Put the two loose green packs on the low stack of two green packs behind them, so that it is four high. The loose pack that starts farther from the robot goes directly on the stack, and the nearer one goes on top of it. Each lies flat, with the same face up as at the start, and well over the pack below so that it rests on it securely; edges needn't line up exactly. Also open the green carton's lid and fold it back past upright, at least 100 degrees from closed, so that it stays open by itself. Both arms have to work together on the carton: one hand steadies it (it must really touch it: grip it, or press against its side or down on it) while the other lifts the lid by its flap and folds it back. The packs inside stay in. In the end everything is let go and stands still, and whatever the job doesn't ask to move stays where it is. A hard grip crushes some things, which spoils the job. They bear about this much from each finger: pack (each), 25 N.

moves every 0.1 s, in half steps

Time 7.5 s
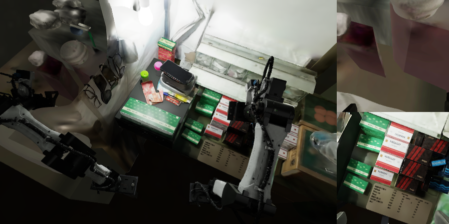C562 R572656333504587548599503488094 L379658357508556582599501490094

R497510506497510504465 L503474496506498499460
R496518509497520506465 L505448493510496500460
R492526513495526507481 L508418489516494499460
R491530515494530509500 L512390488522494500460
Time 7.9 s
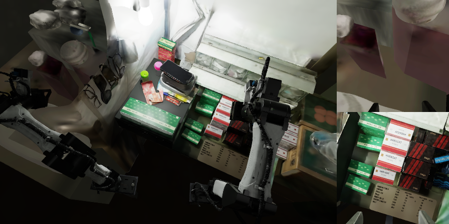C562 R571658334504588546598505482060 L378655357506554584600501492037

R493528515497534508500 L517376483525494498460
R493528515497534508500 L526374478527494497473
R493528515497534508500 L535374476527496495491
R493526515497536508500 L539374475527496495500
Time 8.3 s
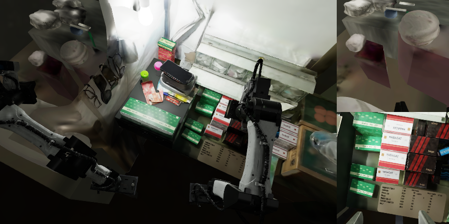C562 R569662336507590543594508468059 L378640356501545589600502497000

R498520512497528506500 L534400480521500496500
R496522511497528506500 L547408478519502495500
R494524509497528506500 L560410474518504493500
R488530510495530505500 L571402470520504493500
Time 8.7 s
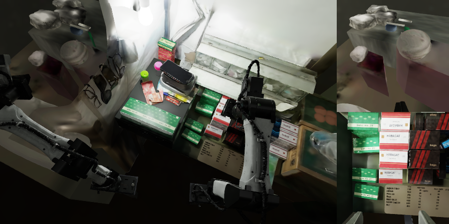C562 R567665338509591541590510457059 L380630355501539592600501499000

R488532512495532505500 L589404468519506497500
R490532512495536507500 L606416465519510497500
R492530511495536507500 L612432466515512497500
R490530510495536507500 L615454471511514496500
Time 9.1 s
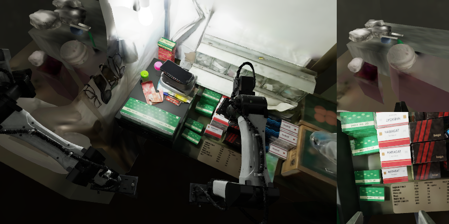C562 R565669339511592537583512446059 L390619351501532595600503498000

R488532510495536505500 L616478477505518493500
R488532508495534505500 L613494480501518492500
R490532508493536505500 L609498482499518492500
R490532508493536505500 L610498480499518494500
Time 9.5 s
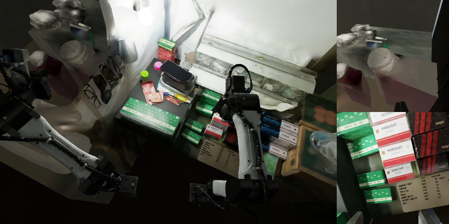C562 R562674341512594533573514433059 L408616348510530595599502489000

R490532508493536505500 L606498479499516494500
R489534506493536505500 L602500476499514496500
R489534504493536505500 L600502476499512496500
R489534504493534505500 L590502478497510495500
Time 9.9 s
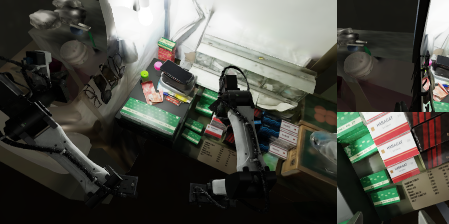C562 R560678343513595528561515422059 L425615346521529593597501478000

R489534504493534505500 L587502480496508497500
R487536504491536504500 L583500483496508497500
R489534504491534504500 L574502485496506497500
R487536504491534504500 L570498486500504500500
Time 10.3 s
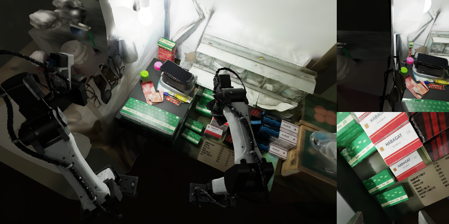C562 R557682345513596524548515414059 L440616344531531590595499468000

R487536502491536504500 L569496488502502502500
R488534500491532504500 L563492489502500502500
R488536500491532504500 L559494491504496503500
R488538500489534504500 L552500493504494503500
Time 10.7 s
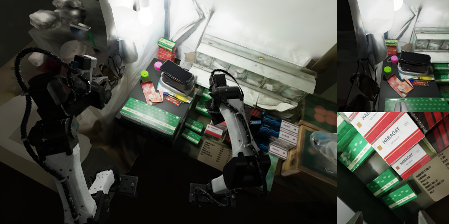C562 R556686347513597521536515408059 L454617342539533586591499459000

R486538499489532504500 L550506495504494503500
R486538499489532506500 L538518495504490503500
R486536497491532506500 L529530495503486505500
R484538497489532506500 L528540493501486504500
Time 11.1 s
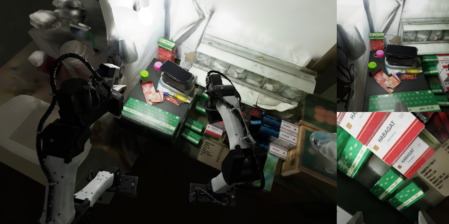C562 R554691350513598517520514403059 L469626339546540579587499451000

R485532493489522506500 L506516499506484501500
R483534493489522506500 L494520501506482501500
R483534493488524508500 L490530500506482501500
R481540492488528508500 L502550490504490501500
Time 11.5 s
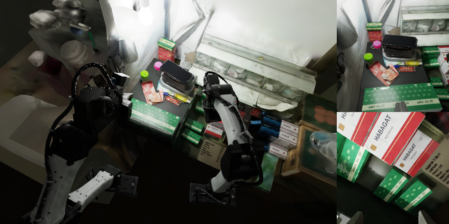C562 R553693351513598515510514401059 L471634338543545579588500452000

R481536490488522508500 L499528494506492499500
R482538488488522508500 L496526497506490499500
R481538490488524508500 L498530498506492499500
R481544490486526510500 L503554492502494500500
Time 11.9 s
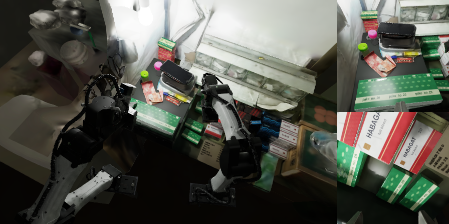C562 R552697352511599513498513401059 L474644335542549576587501451000

R482538488486520508500 L497534495504492499500
R482540487486522508500 L498530498505492497500
R482540487486524508500 L500534498505492497500
R482546487484526509500 L503554494502494498500
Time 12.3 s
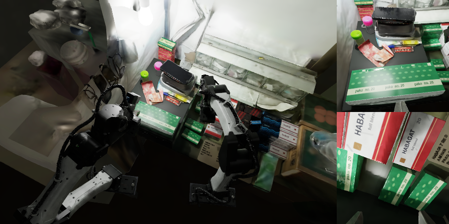C562 R550702353509599509486511402059 L475658333540556573587501451000

R484540485484520507500 L500534498505494497500
R485542483486522510500 L500532500505494497500
R487540481486522508500 L502528500507494495500
R488542479486524510500 L505536497505494497500
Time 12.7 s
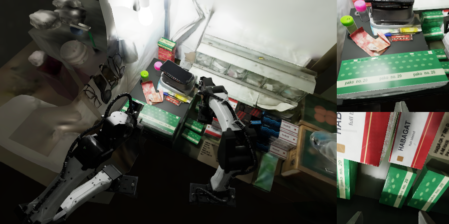C562 R549707354506600507476508403059 L476668330540560570586501450000

R489540482486522508500 L502532498505494497500
R491532480487516506500 L499512504507492495500
R493530480487514506500 L497504506507492495500
R496530479487514506500 L499500506509494494500
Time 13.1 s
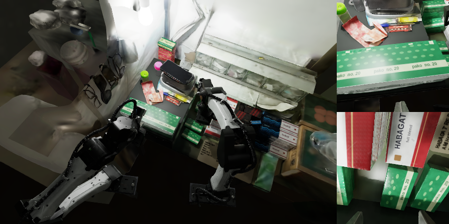C562 R548710354504600506469507405059 L477675329539562568586501449000

R496530477485514505500 L499502506507494493500
R494528477485512505500 L497502504507494495500
R494526477485510503500 L499498504509494496500
R497526475485510503500 L499496504509494496500
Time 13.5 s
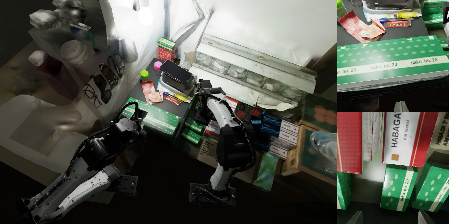C562 R548712354503600505465506406059 L478678328539564567586501449000

R497526475485510503500 L497498506509494496500
R497526475485510503500 L497496508507494495500
R497522475487508504500 L497492508509494494500
R498520475487506504500 L497486508509494494500
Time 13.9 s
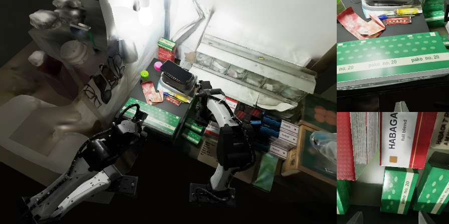C562 R548714354503600505462506408059 L478681328538564566586501449000

R498516475487504504500 L497484508509494494500
R498514475487504502500 L496480509509494494500
R500512476486504501500 L496480509509494494500
R500512476486504501500 L497480508509496494500
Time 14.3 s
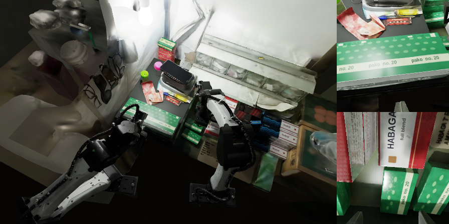C562 R548714354502600505462505408059 L478680328538563567587501450000

R500512476487504502500 L497484508509496496500
R502508478487502502500 L497490506507496497500
R502504480490502500500 L499496504
R503502486494502501500
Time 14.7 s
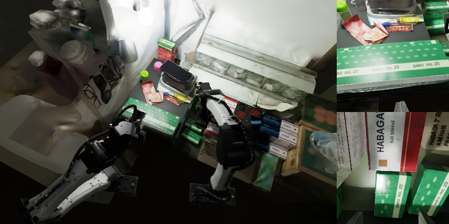C562 R547716352501600501461501408059 L477678329538560571588501452000

R503500492
hold
hold
hold
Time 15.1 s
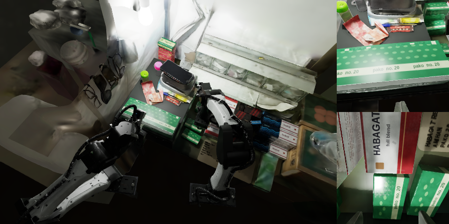C562 R548716351501600499460499408059 L477678329538559571588501452000

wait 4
R500520510
R501540516
R501540518
R501546518
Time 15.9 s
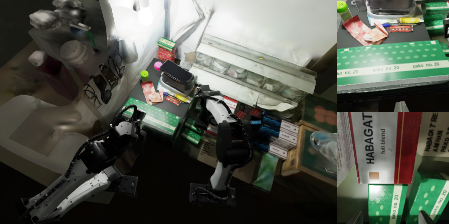C562 R548721350501600496460497409059 L478678329538559571588501452000

R501542518506498499500
R499540518508498499500
R499534518508498499500
R499528518508498499500
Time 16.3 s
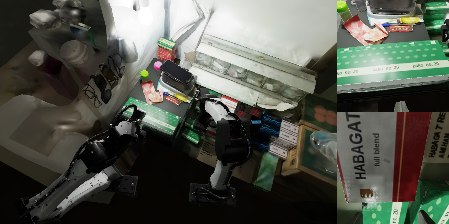C562 R548726349501600496460497409059 L478678329538559571588501452000

R499522518508498499500
R497520518508498499500
R497522514506498501500
R497524514506498501500
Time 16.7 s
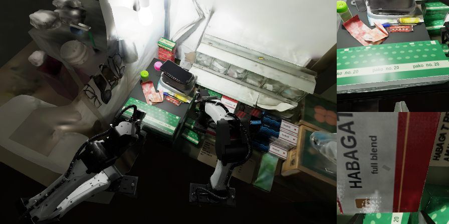C562 R548728349501600497460497408059 L478678329538559571588501452000

R497526514506498501500
R497526514
R498524512
R498522512
R498522512
R498524512
R498524512
R498522512
R498524512
R498522512
R498502510
R499482508
R500478512
R501474516
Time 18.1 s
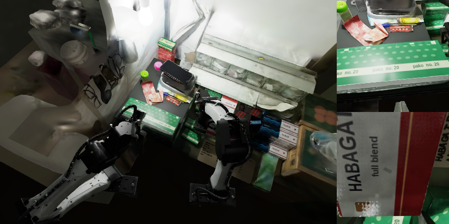C562 R548728349501600497460498409059 L478678329538559571588501452000

R501480516
R501488518
R501498516
R499500516
R499500516
R499498516
R499498516
R499500516
R499498516
R499498516
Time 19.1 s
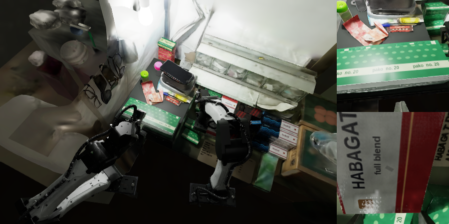C562 R549728350501600497460498409059 L478678329538559571588501452000

R499498516
R499496514
R501498508
R499498504
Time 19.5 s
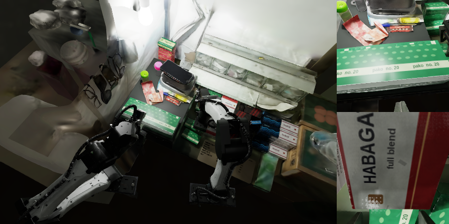C562 R548728351501600499460499408059 L478678329538559571588501452000

hold
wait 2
R500502500500500500508
R500506500500500500508
R500512500500500500505
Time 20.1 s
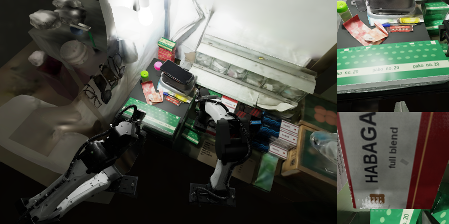C562 R548728352501600499460500408067 L478678329538559571588501452000

R500516498
R501516496
R501520494
R500524490
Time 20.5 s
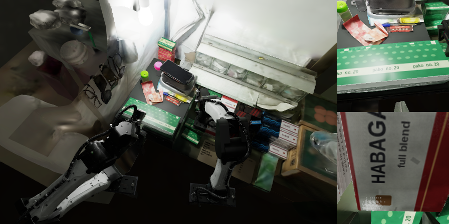C562 R548728353501600501460501408067 L478678329538559571588501452000

R500526488
R501524484
R501520482
R501516482
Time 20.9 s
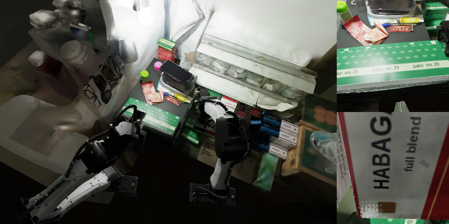C562 R548730354501600502460502408067 L478678329538559571588501452000

R501514482
R501514482494502499500
R501512484
R500508490
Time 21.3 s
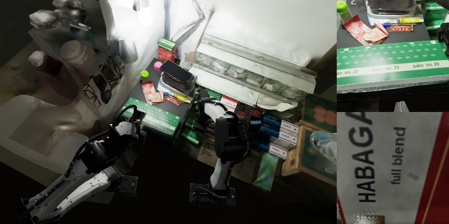C562 R548731352501600500460500408067 L477678329538559571588501452000

R499504496
hold
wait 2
R500500500500500500495
R500500500500500500495
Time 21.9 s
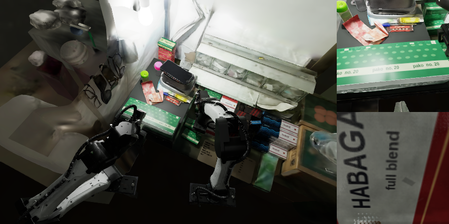C562 R548732351501600499460500408064 L477678329538559571588501452000

R500500500500500500494
R500500500500500500494
R500500500500500500494
R500500500500500500494
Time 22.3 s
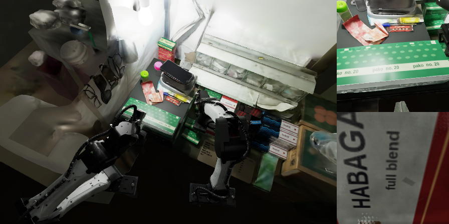C562 R548732351501600499460500408057 L477678329538559571588501452000

R500500500500500500494
R500500500500500500494
R500500500500500500494
R500500500500500500494
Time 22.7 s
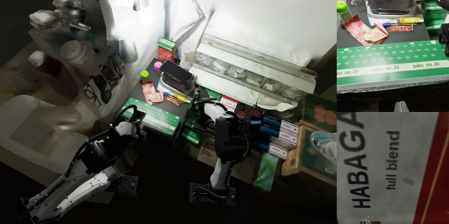C562 R548732351501600499460500408049 L477678329538559571588501452000

R500500500500500500494
R500500500500500500495
R500500500500500500495
R500500500500500500507
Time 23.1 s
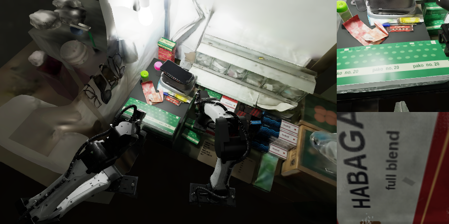C562 R548732351501600499460500408049 L477678329538559571588501452000

hold
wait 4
R500478498506500501500
R498456498512500500500
R501420494518500501500
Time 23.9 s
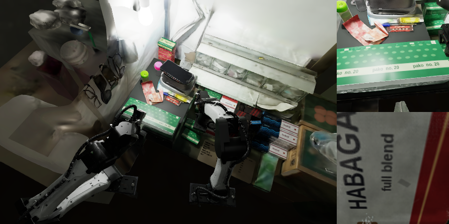C562 R548732351501600499460500408049 L477678329538559571588501452000

R501384492522500502500
R515364509518498501500
R527364517511498498500
R541392542505496497500
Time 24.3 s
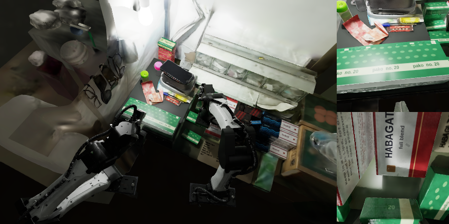C562 R549716353500600509459508409049 L477678329538559571588501452000

R550420548499494496500
R549450542493492495500
R545476541489490494500
R538482536491490492500
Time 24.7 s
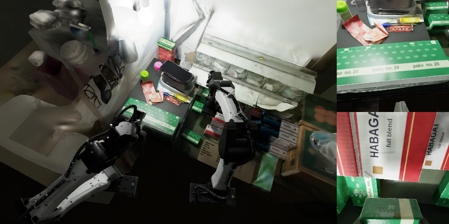C562 R556707364501599510460510409048 L477678329538559571588501452000

R534478537495492493500
R531478530497492493500
R530478526497494493500
R524482513497494493500
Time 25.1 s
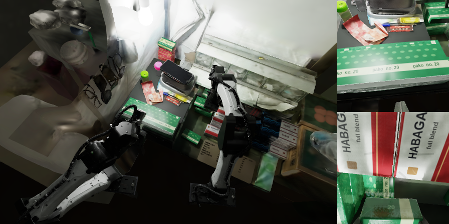C562 R560706371501600509462509408048 L477678329538559571588501452000

R521490506497496493500
R518498501497496493500
R517500505497496493500
R519502510499496494500
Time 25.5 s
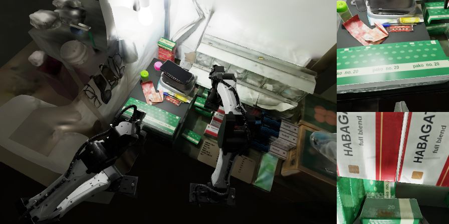C562 R560708371501600507462507408048 L477678329538559571588501452000

R518502512501498494500
R520500514503498492500
R517496515503498492500
R517494515505498493500
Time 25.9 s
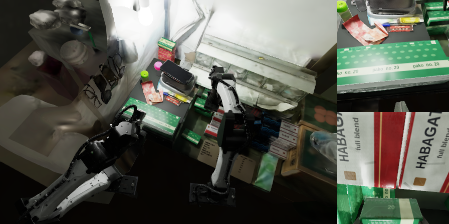C562 R560710371501600505463505407048 L477678329538559571588501452000

R517490515505498493500
R517486515507498493500
R517486515507498493500
R517486515507498493500
R516486513507498493500
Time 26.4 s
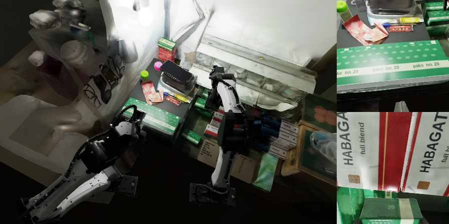C562 R561710372502600506463507407048 L477678329538559571588501452000

R510488510505498495500
R505492505
R501494504
hold
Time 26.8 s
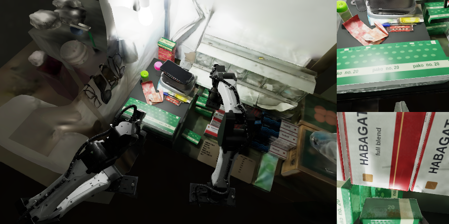C562 R563709373504600508464509407048 L477678329538559571588501452000

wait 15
R500516502
R501530504
R501532504
R503536505
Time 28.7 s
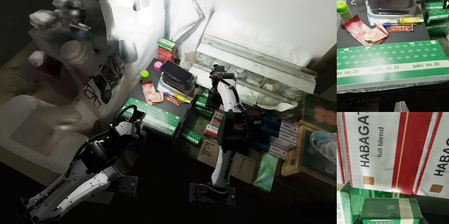C562 R563710374504600508464509407048 L477678329538559571588501452000

R502538500
R504540501
R504536501
R504534501
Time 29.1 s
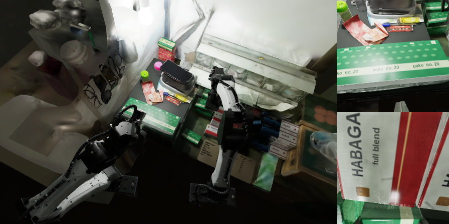C562 R563714374504600508464509407048 L477678329538559571588501452000

R504532499
R504534499
R504532499
R504528499
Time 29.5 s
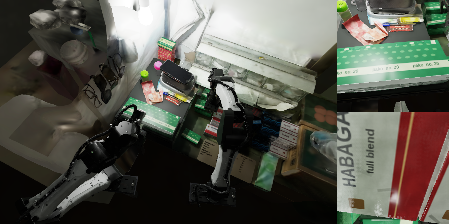C562 R563716374504600508464509407048 L477678329538559571588501452000

R504524499
R504518499
R504516499
R503516496
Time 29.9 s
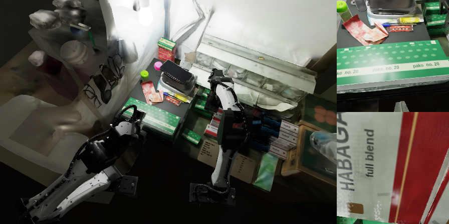C562 R563717374504600508464509407048 L477678329538559571588501452000

R503516496
R503514496
R502510498
R500504500
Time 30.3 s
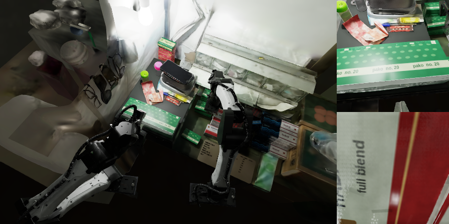C562 R563719374504600508464509407048 L477678329538559571588501452000

hold
hold
hold
hold
R498500500500500502514
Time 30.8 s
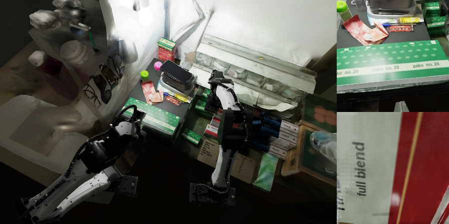C562 R563719374504600508464509407050 L477678329538559571588501452000

R498500500500500502512
R498498500500500502506
hold
hold
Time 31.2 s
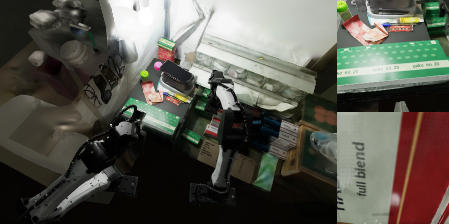C562 R563719374504600508464509407060 L477678329538559571588501452000

hold
R500488500502500500500
R500478500506500501500
R500458500510500500500
R500440500514500499500
R490426480514500501500
R479416460512500502500
R461426438509500506500
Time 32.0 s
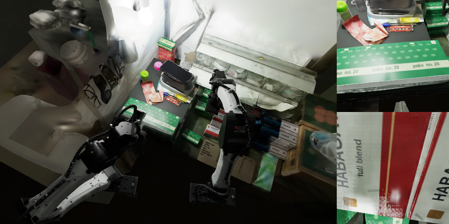C562 R563714371504599511464512408059 L477678329538559571588501452000

R447446425504500509500
R436464417500500512500
R445472443500500510500
R447476445500502510500
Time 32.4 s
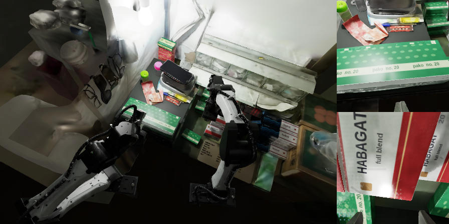C562 R557711361500600510465509407059 L477678329538559571588501452000

R446478441500502510500
R437482423500502512500
R447474445504502511500
R450484450506504513500
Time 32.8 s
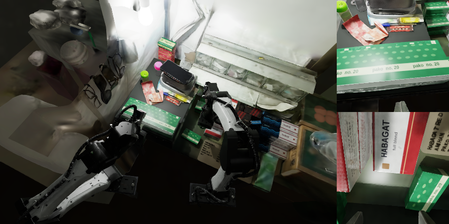C562 R550712350496600506465504406059 L477678329538559571588501452000

R455494455506504513500
R455504449502504513500
R457500459506502513500
R465490481508504510500
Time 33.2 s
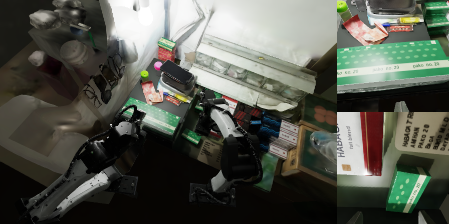C562 R546715342492600502464499407059 L477678329538559571588501452000

R472490485510504510500
R476490489511502508500
R479492484509502508500
R478490488509502508500
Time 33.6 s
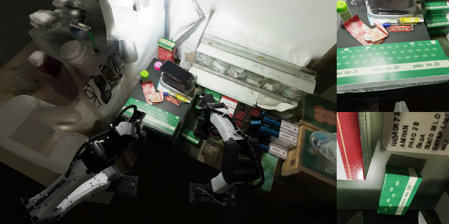C562 R544717338489599502463497407059 L477678329538559571588501452000

R479488490509502508500
R479488490509500506500
R479490490507500505500
R479490490507500505500
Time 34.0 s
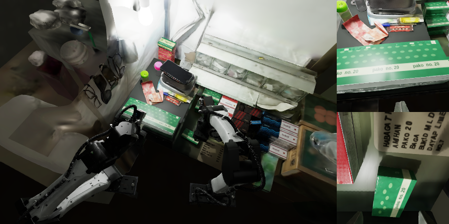C562 R543719336487599501463497407059 L477678329538559571588501452000

R483486495507502505500
R484482497509502506500
R486480501509502504500
R487480502509502504500
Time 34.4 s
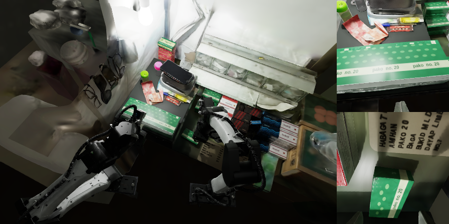C562 R543719335486599501463496407059 L477678329538559571588501452000

R487482502508500503500
R487482502508500503500
R489484502508500503500
R492490501
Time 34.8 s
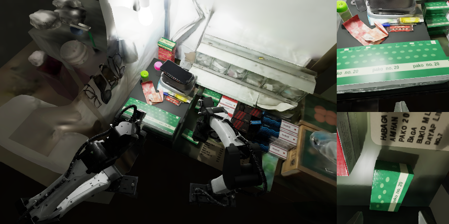C562 R541717336485599505463499407059 L477678329538559571588501452000

R496498499
hold
hold
hold
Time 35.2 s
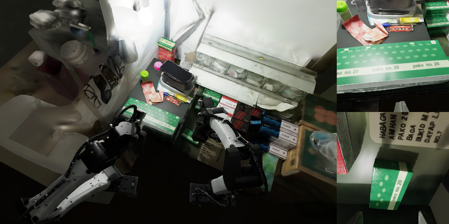C562 R541717336485599505463499407059 L477678329538559571588501452000

hold
R500520510500500498519
R501540518500500498519
R501540516498500498511
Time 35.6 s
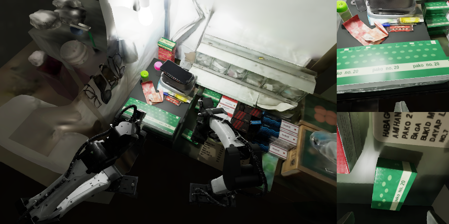C562 R541718337484599507463501407078 L477678329538559571588501452000

R502550511
R503550505
R504548503
R504546501
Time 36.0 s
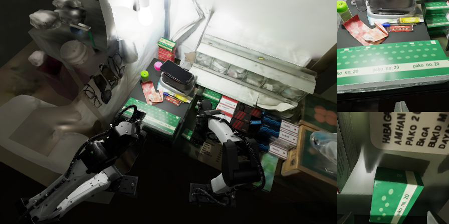C562 R541724337484599506463500407078 L477678329538559571588501452000

R504540501
R502538498
R502530498
R502530498
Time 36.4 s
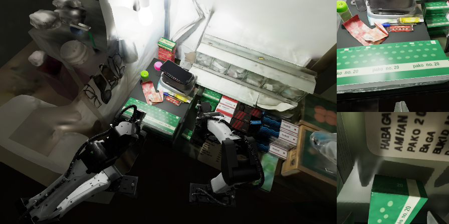C562 R541727337484599507463501407078 L477678329538559571588501452000

R505530497
R505534495
R505532493
R505526497
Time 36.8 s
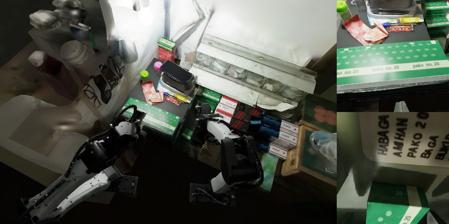C562 R541729336484598507463501407078 L477678329538559571588501452000

R505520497
R505518497
R505518497494500497500
R505518495494500497500
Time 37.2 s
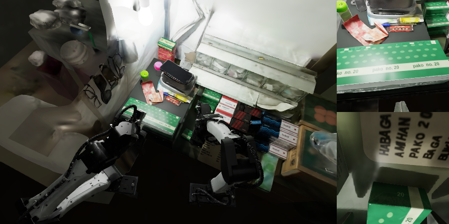C562 R541730337484598508463502407078 L477678329538559571588501452000

R505518495494500497500
R503514494494500497500
R503508496
R502504498
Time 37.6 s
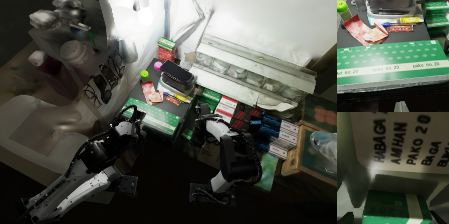C562 R541732336485599505463499407078 L477678329538559571588501452000

hold
hold
R502500500500500500495
R502500500500500500495
R502500500500500500494
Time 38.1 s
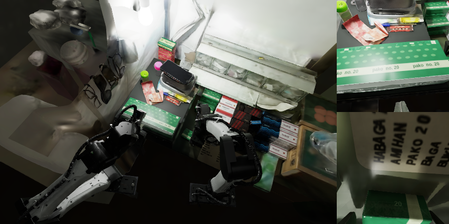C562 R541732336485599505463499407073 L477678329538559571588501452000

R502500500500500500494
R502500500500500500494
R500500500500500500494
R502500500500500500494
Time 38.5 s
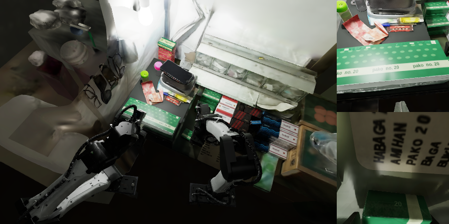C562 R541732336485599505463499407066 L477678329538559571588501452000

R502500500500500500494
R502500500500500500494
R500500500500500500494
R500500500500498500494
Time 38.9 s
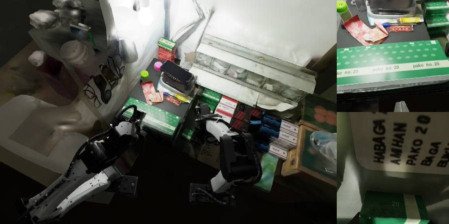C562 R541732336485599505463499407056 L477678329538559571588501452000

R500500500500500500494
R500500500500500500494
R500500500500500500494
R500500500500500500494
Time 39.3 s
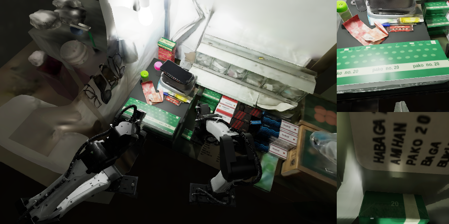C562 R541732336485599505463499407051 L477678329538559571588501452000

R500500500500500500495
R500500500500500500495
R500500500500500500507
hold
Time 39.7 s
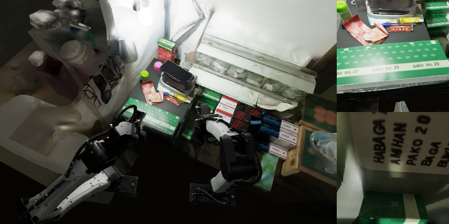C562 R541732336485599505463499407051 L477678329538559571588501452000

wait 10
R500476498510500502500
R500450498518500501500
R503410492524500502500
R505374495528498503500
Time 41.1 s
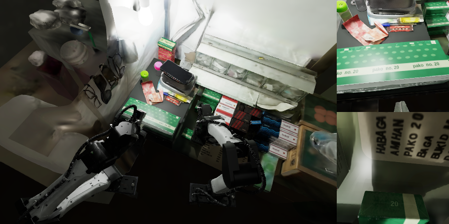C562 R541726336484598513463506407051 L477678329538559571588501452000

R519372516516498501500
R532380538502498498500
R543410563496498499500
R546444561490496498500
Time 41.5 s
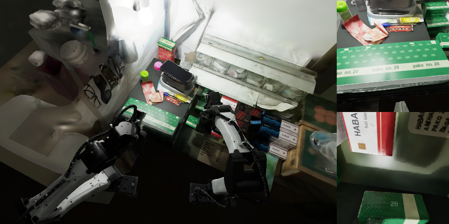C562 R545708345484597520462513408051 L477678329538559571588501452000

R543470551484494499500
R527480527488492500500
R528472536492492501500
R531466540492494501500
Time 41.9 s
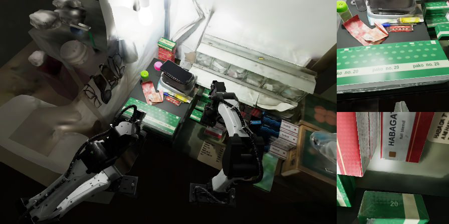C562 R551706353486598514464508407051 L477678329538559571588501452000

R539462562494494501500
R541468565494496501500
R535474553492494501500
R529476542490494500500
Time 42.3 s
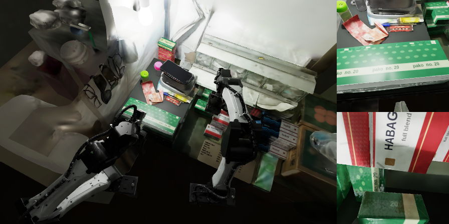C562 R557703367486598512465507407050 L477678329538559571588501452000

R522480533490496500500
R521482520492496501500
R514492511491498502500
R511500504493498503500
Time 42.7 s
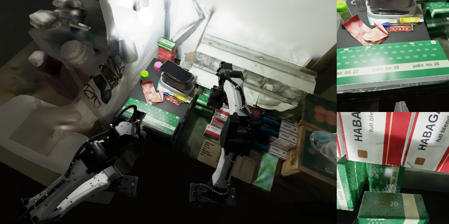C562 R559702372486599510467505406050 L477678329538559571588501452000

R509504504
R508506503
R509502508
R508502510
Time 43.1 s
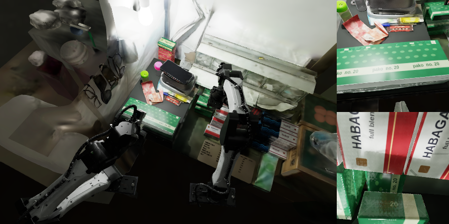C562 R560705372486599507467502406050 L477678329538559571588501452000

R510502514
R508498512
R508494512
R506490511
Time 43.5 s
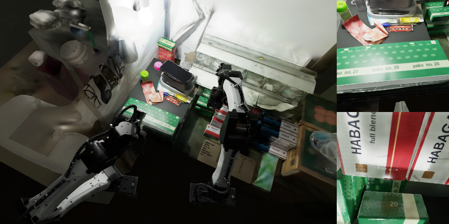C562 R560707373486599506467501406050 L477678329538559571588501452000

R506488511
R505490507
R502496500
hold
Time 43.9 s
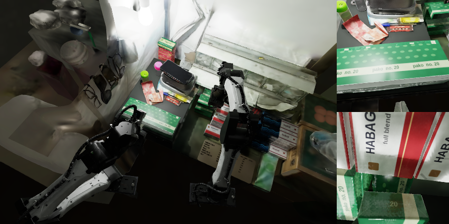C562 R561705375486599508467503406050 L477678329538559571588501452000

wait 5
R500512502
R501524504
R501524504
R501528504
R503528505
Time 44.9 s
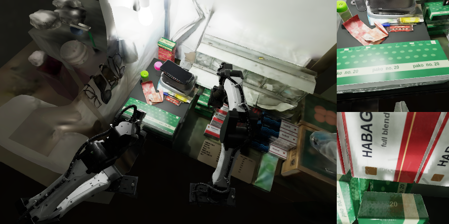C562 R561708374485599507467502406050 L477678329538559571588501452000

R503532505
R503526507
R503526507
R501528506
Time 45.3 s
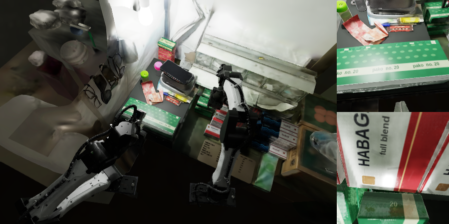C562 R561710375485599507467502406050 L477678329538559571588501452000

R501530504
R501526504
R501520506
R501516504
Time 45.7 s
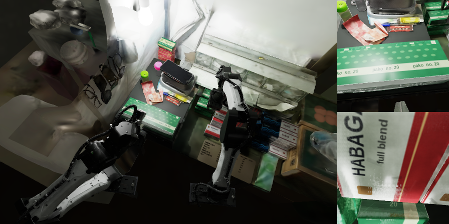C562 R561712374485599507467502406050 L477678329538559571588501452000

R501514504
R502514502
R502514502
R502510502
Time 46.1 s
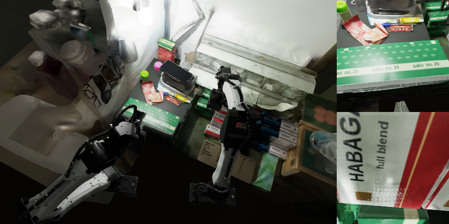C562 R561713375485599507467502406050 L477678329538559571588501452000

R502506502
hold
hold
hold
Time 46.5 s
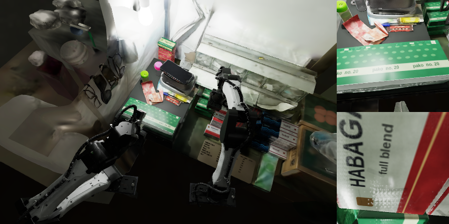C562 R562714375485599508467503406050 L477678329538559571588501452000

hold
hold
R500498500498500500514
R500498500498500500510
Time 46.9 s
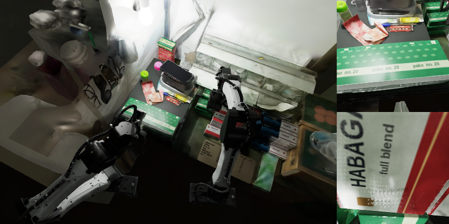C562 R562714375485599508467503406058 L477678329538559571588501452000

R500498500498500500505
hold
hold
R500496500
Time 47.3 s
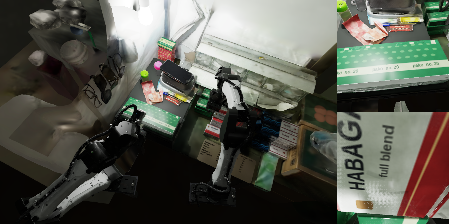C562 R562715375485599507467502406060 L477678329538559571588501452000

R500494500
R500484498502500498500
R500476498504500499500
R500458498511500498500
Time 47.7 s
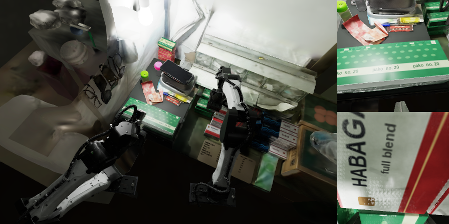C562 R562714375485599507467502406060 L477678329538559571588501452000

R500440500515500497500
R493428495524492500500
R486416489532482502500
R476412477540472505500
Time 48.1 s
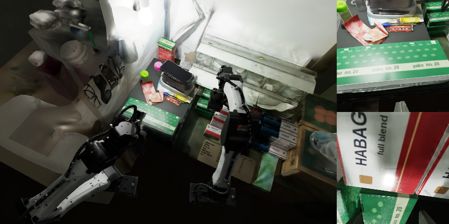C562 R561708373484598512471507405060 L477678329538559571588501452000

R470418476545464508500
R462432473547460509500
R460438472551458509500
R455446469553458510500 L508506499502504498500
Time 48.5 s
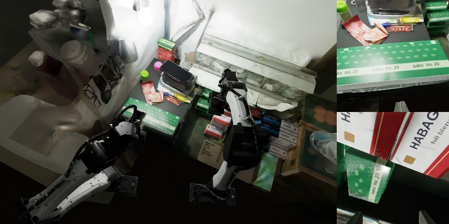C562 R556702366477595522485518403060 L477678329538559571588501452000

R451448469555456510500 L516512499507508495500
R447450468555456510500 L523522498509512494500
R445450467557456511500 L529526497514514490500
R442454463557454513500 L533520496517516487500
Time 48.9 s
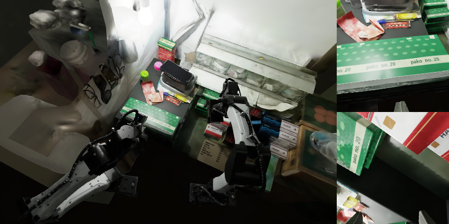C562 R549698355465588533504536407060 L479684328541558570586501449000

R440454460559454513500 L535518496519516487500
R439454458559454513500 L533516496519516485500
R437454458559454511500 L533516498521516486500
R437454458559454511500 L533518496519516485500
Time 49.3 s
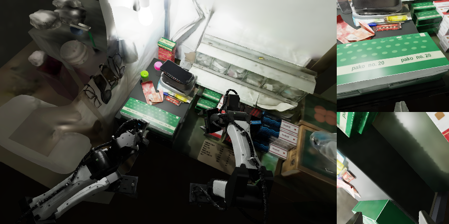C562 R542695345453578540518553417060 L482689326549550571582500443000

R437456456559452511500 L533518496519518485500
R433458457559452513500 L529518495519516485500
R430462459559450513500 L527520497519516487500
R425464464559450513500 L525520498516514489500
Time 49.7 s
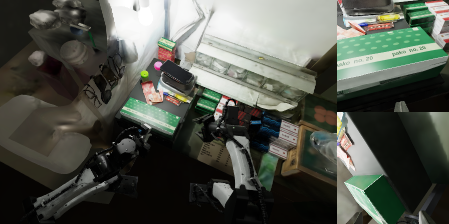C562 R534693336440567543529568433060 L485696325555544571579501439000

R425466468559450513500 L524516500514512488500
R442468483549462509500 L520502502512508490500
R448472486547466511500 L518498503510508492500
R451476489545470510500 L515494505510506492500
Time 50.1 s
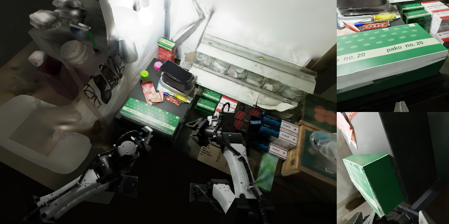C562 R527693331430559541535578448060 L486699325558541571577501436000

R450480485545468510500 L513502505507506493500
R459476490541474508500 L509504504507506495500
R464474495539478507500 L509502504505504497500
R466476496537480507500 L507500505505504497500
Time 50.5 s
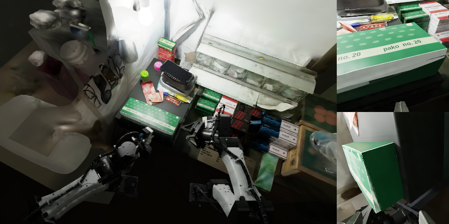C562 R523694329425553540537583459060 L487701326559539570576501435000

R467480492533480506500 L507500505505504497500
R469480492533482508500 L507506505
R471480493533482508500 L505508505
R471480493533482508500 L507508505
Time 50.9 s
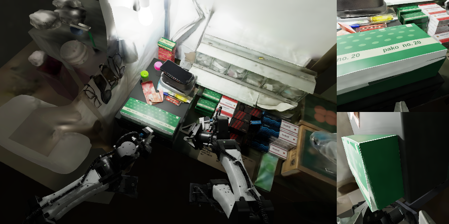C562 R520695327422550538538585464060 L488701326560538570576501435000

R472478495531484506500 L505506505
R476474496529486505500 L506504503
R482474499528490505500 L506502503
R486474499525490507500 L504502503
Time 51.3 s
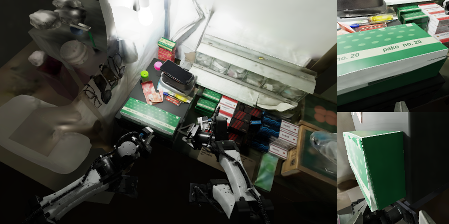C562 R519695327421549538538587468060 L488701326560538570576501435000

R486476497523492506500 L504502503
R486476497521492506500 L504504503
R488478498520492504500 L504502501
R491482502516494503500
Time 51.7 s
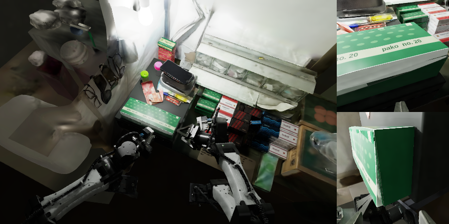C562 R518694326419545538538589474060 L488702326561538570575501434000

R495490505510498502500
R497496504
hold
hold
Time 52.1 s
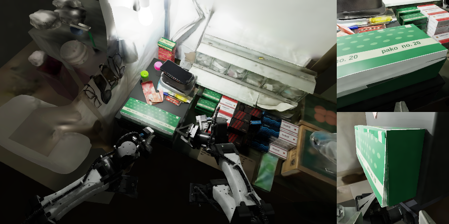C562 R517692327418542539537591480060 L488702326561537570575501434000

hold
hold
hold
R495508505496502499460 L505500507
R486516510496502499460 L512498514
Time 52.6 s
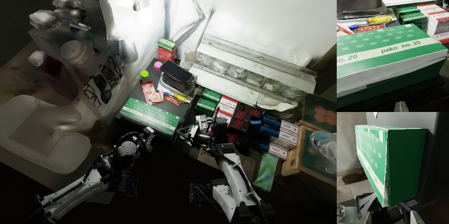C562 R517692327418542539537591480042 L488702327561537570575501434000

R481518515496502499460 L514496521
R480522523496504497479 L515486527
R485520526497506495492 L515474527505498493500
R487518526499508496500 L517468528508500491500
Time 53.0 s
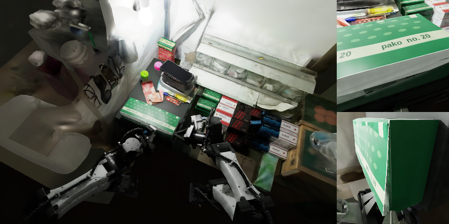C562 R512694327417542536537591480000 L490706330559542569576502435000

R492516521499508496500 L514466521508500489500
R497516518499508496500 L510464520508500489500
R499516514499508496500 L508454514508500489500
R502518511497508495500 L504448509507500493500
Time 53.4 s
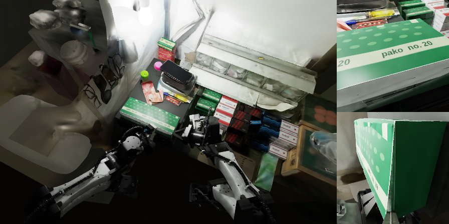C562 R510694328417541537536591481000 L491705331559541569576501435000

R504518511497508495500 L504438509507500493500
R504520509495508495500 L504428511505500495500
R509512504495508495500 L504432511
R514504499495508495500 L502440511
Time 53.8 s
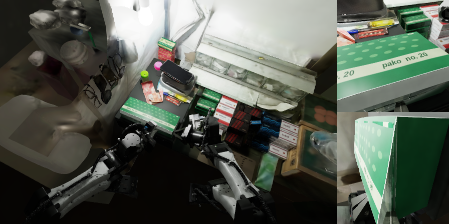C562 R510694328417541538536591481000 L491699332560539570575501434000

R512494500495506495500 L502450511
R508482503495506495500 L501458508
R497484516495506495500 L501466506
R489482528497506495500 L501466506
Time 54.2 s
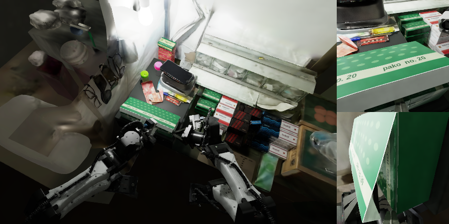C562 R510692327417541537536591480000 L492695333561538570575500434000

R489498528499506496500 L502466509
R495518528497508495500 L502466509
R502520525501510496500 L505460515
R504520521501508496500 L509452520
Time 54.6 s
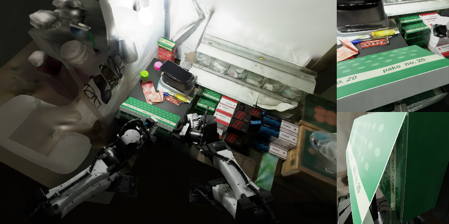C562 R508693329417542537536591479000 L492693334561538570575500434000

R505520515501506496500 L513440531
R506518513499506496500 L516432535
R506516511499506496500 L522430545
R506516509499506496500 L527428552
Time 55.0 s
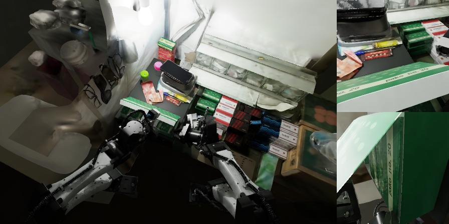C562 R508694329417541537536591480000 L495686341560539570576500435000

R506516509499506496500 L533434561
R506516509497506495500 L536440570
R506514509497506495500 L537448574
R506514509497506495500 L539452576507502495500
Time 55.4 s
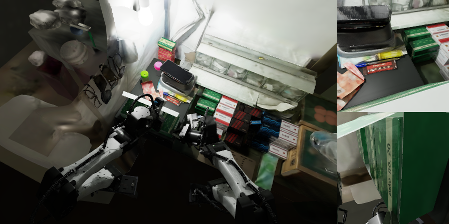C562 R508694329417541537536591480000 L501683351558543569576500435000

R506514509497506495500 L538460572509502494500
R505514507497506495500 L536464570509502494500
R505512505497504495500 L529470560510502492500
R504510503 L524474555512502492500
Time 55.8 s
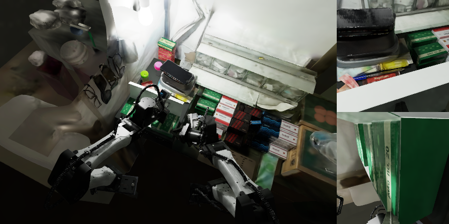C562 R508694330418542538537591480000 L505685360558544568576500435000

R502510500 L515472537512502492500
R502510498 L510468524512502492500
R503498496 L501464506510500492500
R503486494 L495468495509500494500
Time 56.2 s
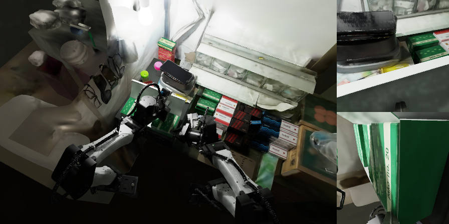C562 R508694330418542539537591480000 L506686363559542569576500435000

R506476491 L484474475507500495500
R508468487 L477474459507500495500
R509464485 L475474457505500495500
R519448487 L474460453
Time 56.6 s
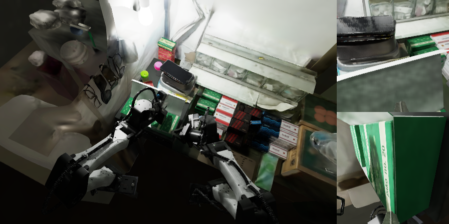C562 R509694329420546538539589476000 L503682358561537570576501435000

R526430491 L475454447
R521434494508496503500 L480468456
R508442491509492506500 L487484473495498503500
R494456487509490508500 L490502490493496505500
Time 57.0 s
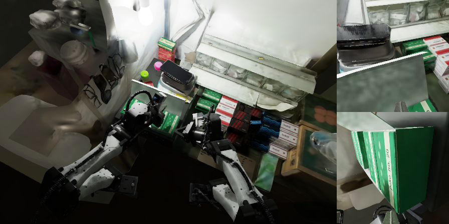C562 R513691329422548540540587473000 L501676353563535570574501433000

R492456488510490510500 L492504497493496505500
R491452494512490510500 L494498497495494503500
R493450495514490511500 L494492499
R492454497513492508500 L496488501
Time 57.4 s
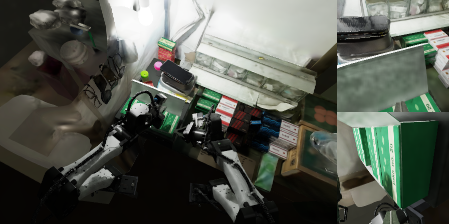C562 R512688328421547539539588474000 L501679352561540569575501433000

R494466497511494506500 L495482503
R496484497506496503500 L497482504
L500486502
L500490500
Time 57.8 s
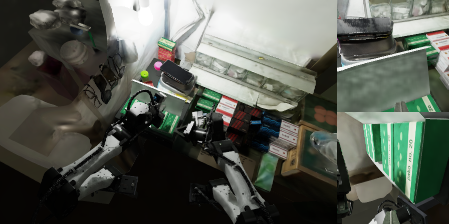C562 R512685328419543539538590479000 L500678352560539570576501435000

L500494498
L502496498
hold
hold
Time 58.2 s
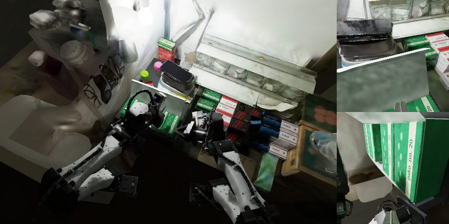C562 R512685328419543539538590479000 L500677352560539570576501435000

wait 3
R510494500500508500540 L484498485500498500540
R521486496500516500540 L469494468498496502540
R530476493500524500540 L458482452495492503540
R530474491498528500540 L457486445491492506540
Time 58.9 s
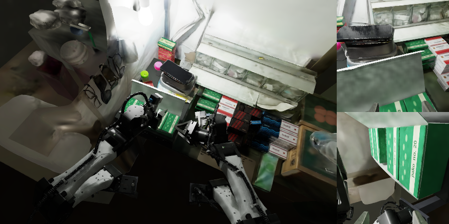C562 R514681327420541544536591480056 L497671347559536572577501436056

R528482493494526499540 L462498450486492510540
R525492497490524498529 L466504463486490512529
R522494500490522498512 L473504473488492510512
R520492502492520499505 L479504480488492510505
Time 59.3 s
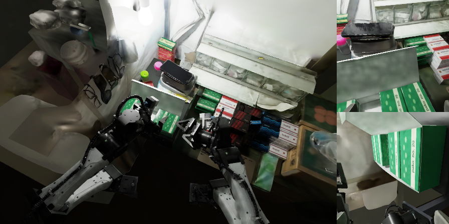C562 R517679326424542550535591476093 L493668342557538573578501438094

R518490501494518499500 L484502485490494508500
R516490503496516499500 L488500488493494507500
R514492503496516499500 L488500490493494505500
R514492503498514500500 L488498490495496505500
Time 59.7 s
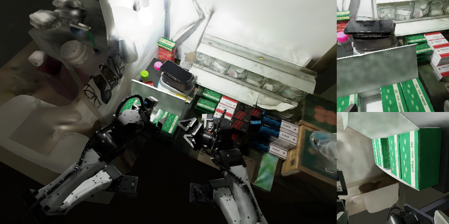C562 R518677325427543553534590473094 L492666339555542573580501439094

R512492502498514500500 L490496490495496505500
R510490502498512500500 L490496490495496503500
R509492504498510500500 L493500493495496503500
R507494505498508500500 L492506497
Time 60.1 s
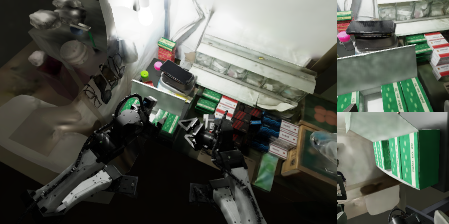C562 R519676325428543555533590472094 L491664338554542573580500440094

R506498503498508500500 L494508499
R505500505498508500500 L496508499
R505498505498508500500 L496508499
R506498503500506500500 L496506499
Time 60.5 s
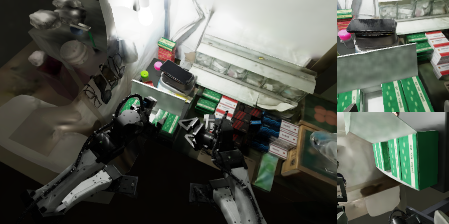C562 R519676325430544556532590471094 L491665338553544573581500441094

R504498503 L498504500
hold
hold
hold
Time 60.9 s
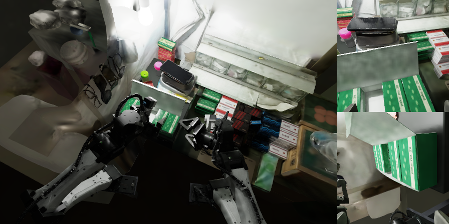C562 R520676325431544557532590470094 L490665338552544573581501442094

hold
hold
hold
hold
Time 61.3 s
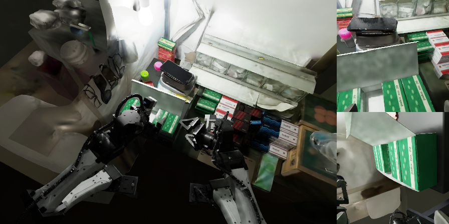C562 R520676326431544557532590470094 L491665338552544573581501441094

hold
hold
hold
hold
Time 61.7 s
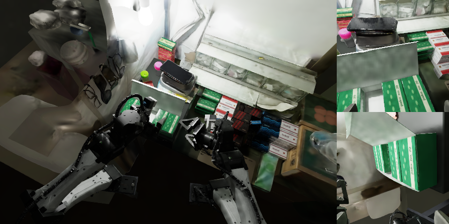C562 R520676326431544557532590470094 L491665338552544573581501441094

hold
hold
hold
hold
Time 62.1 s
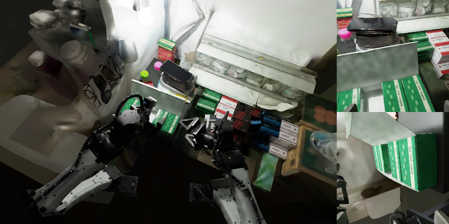C562 R520676326431544557532590470094 L491665338552544573581501441094

done
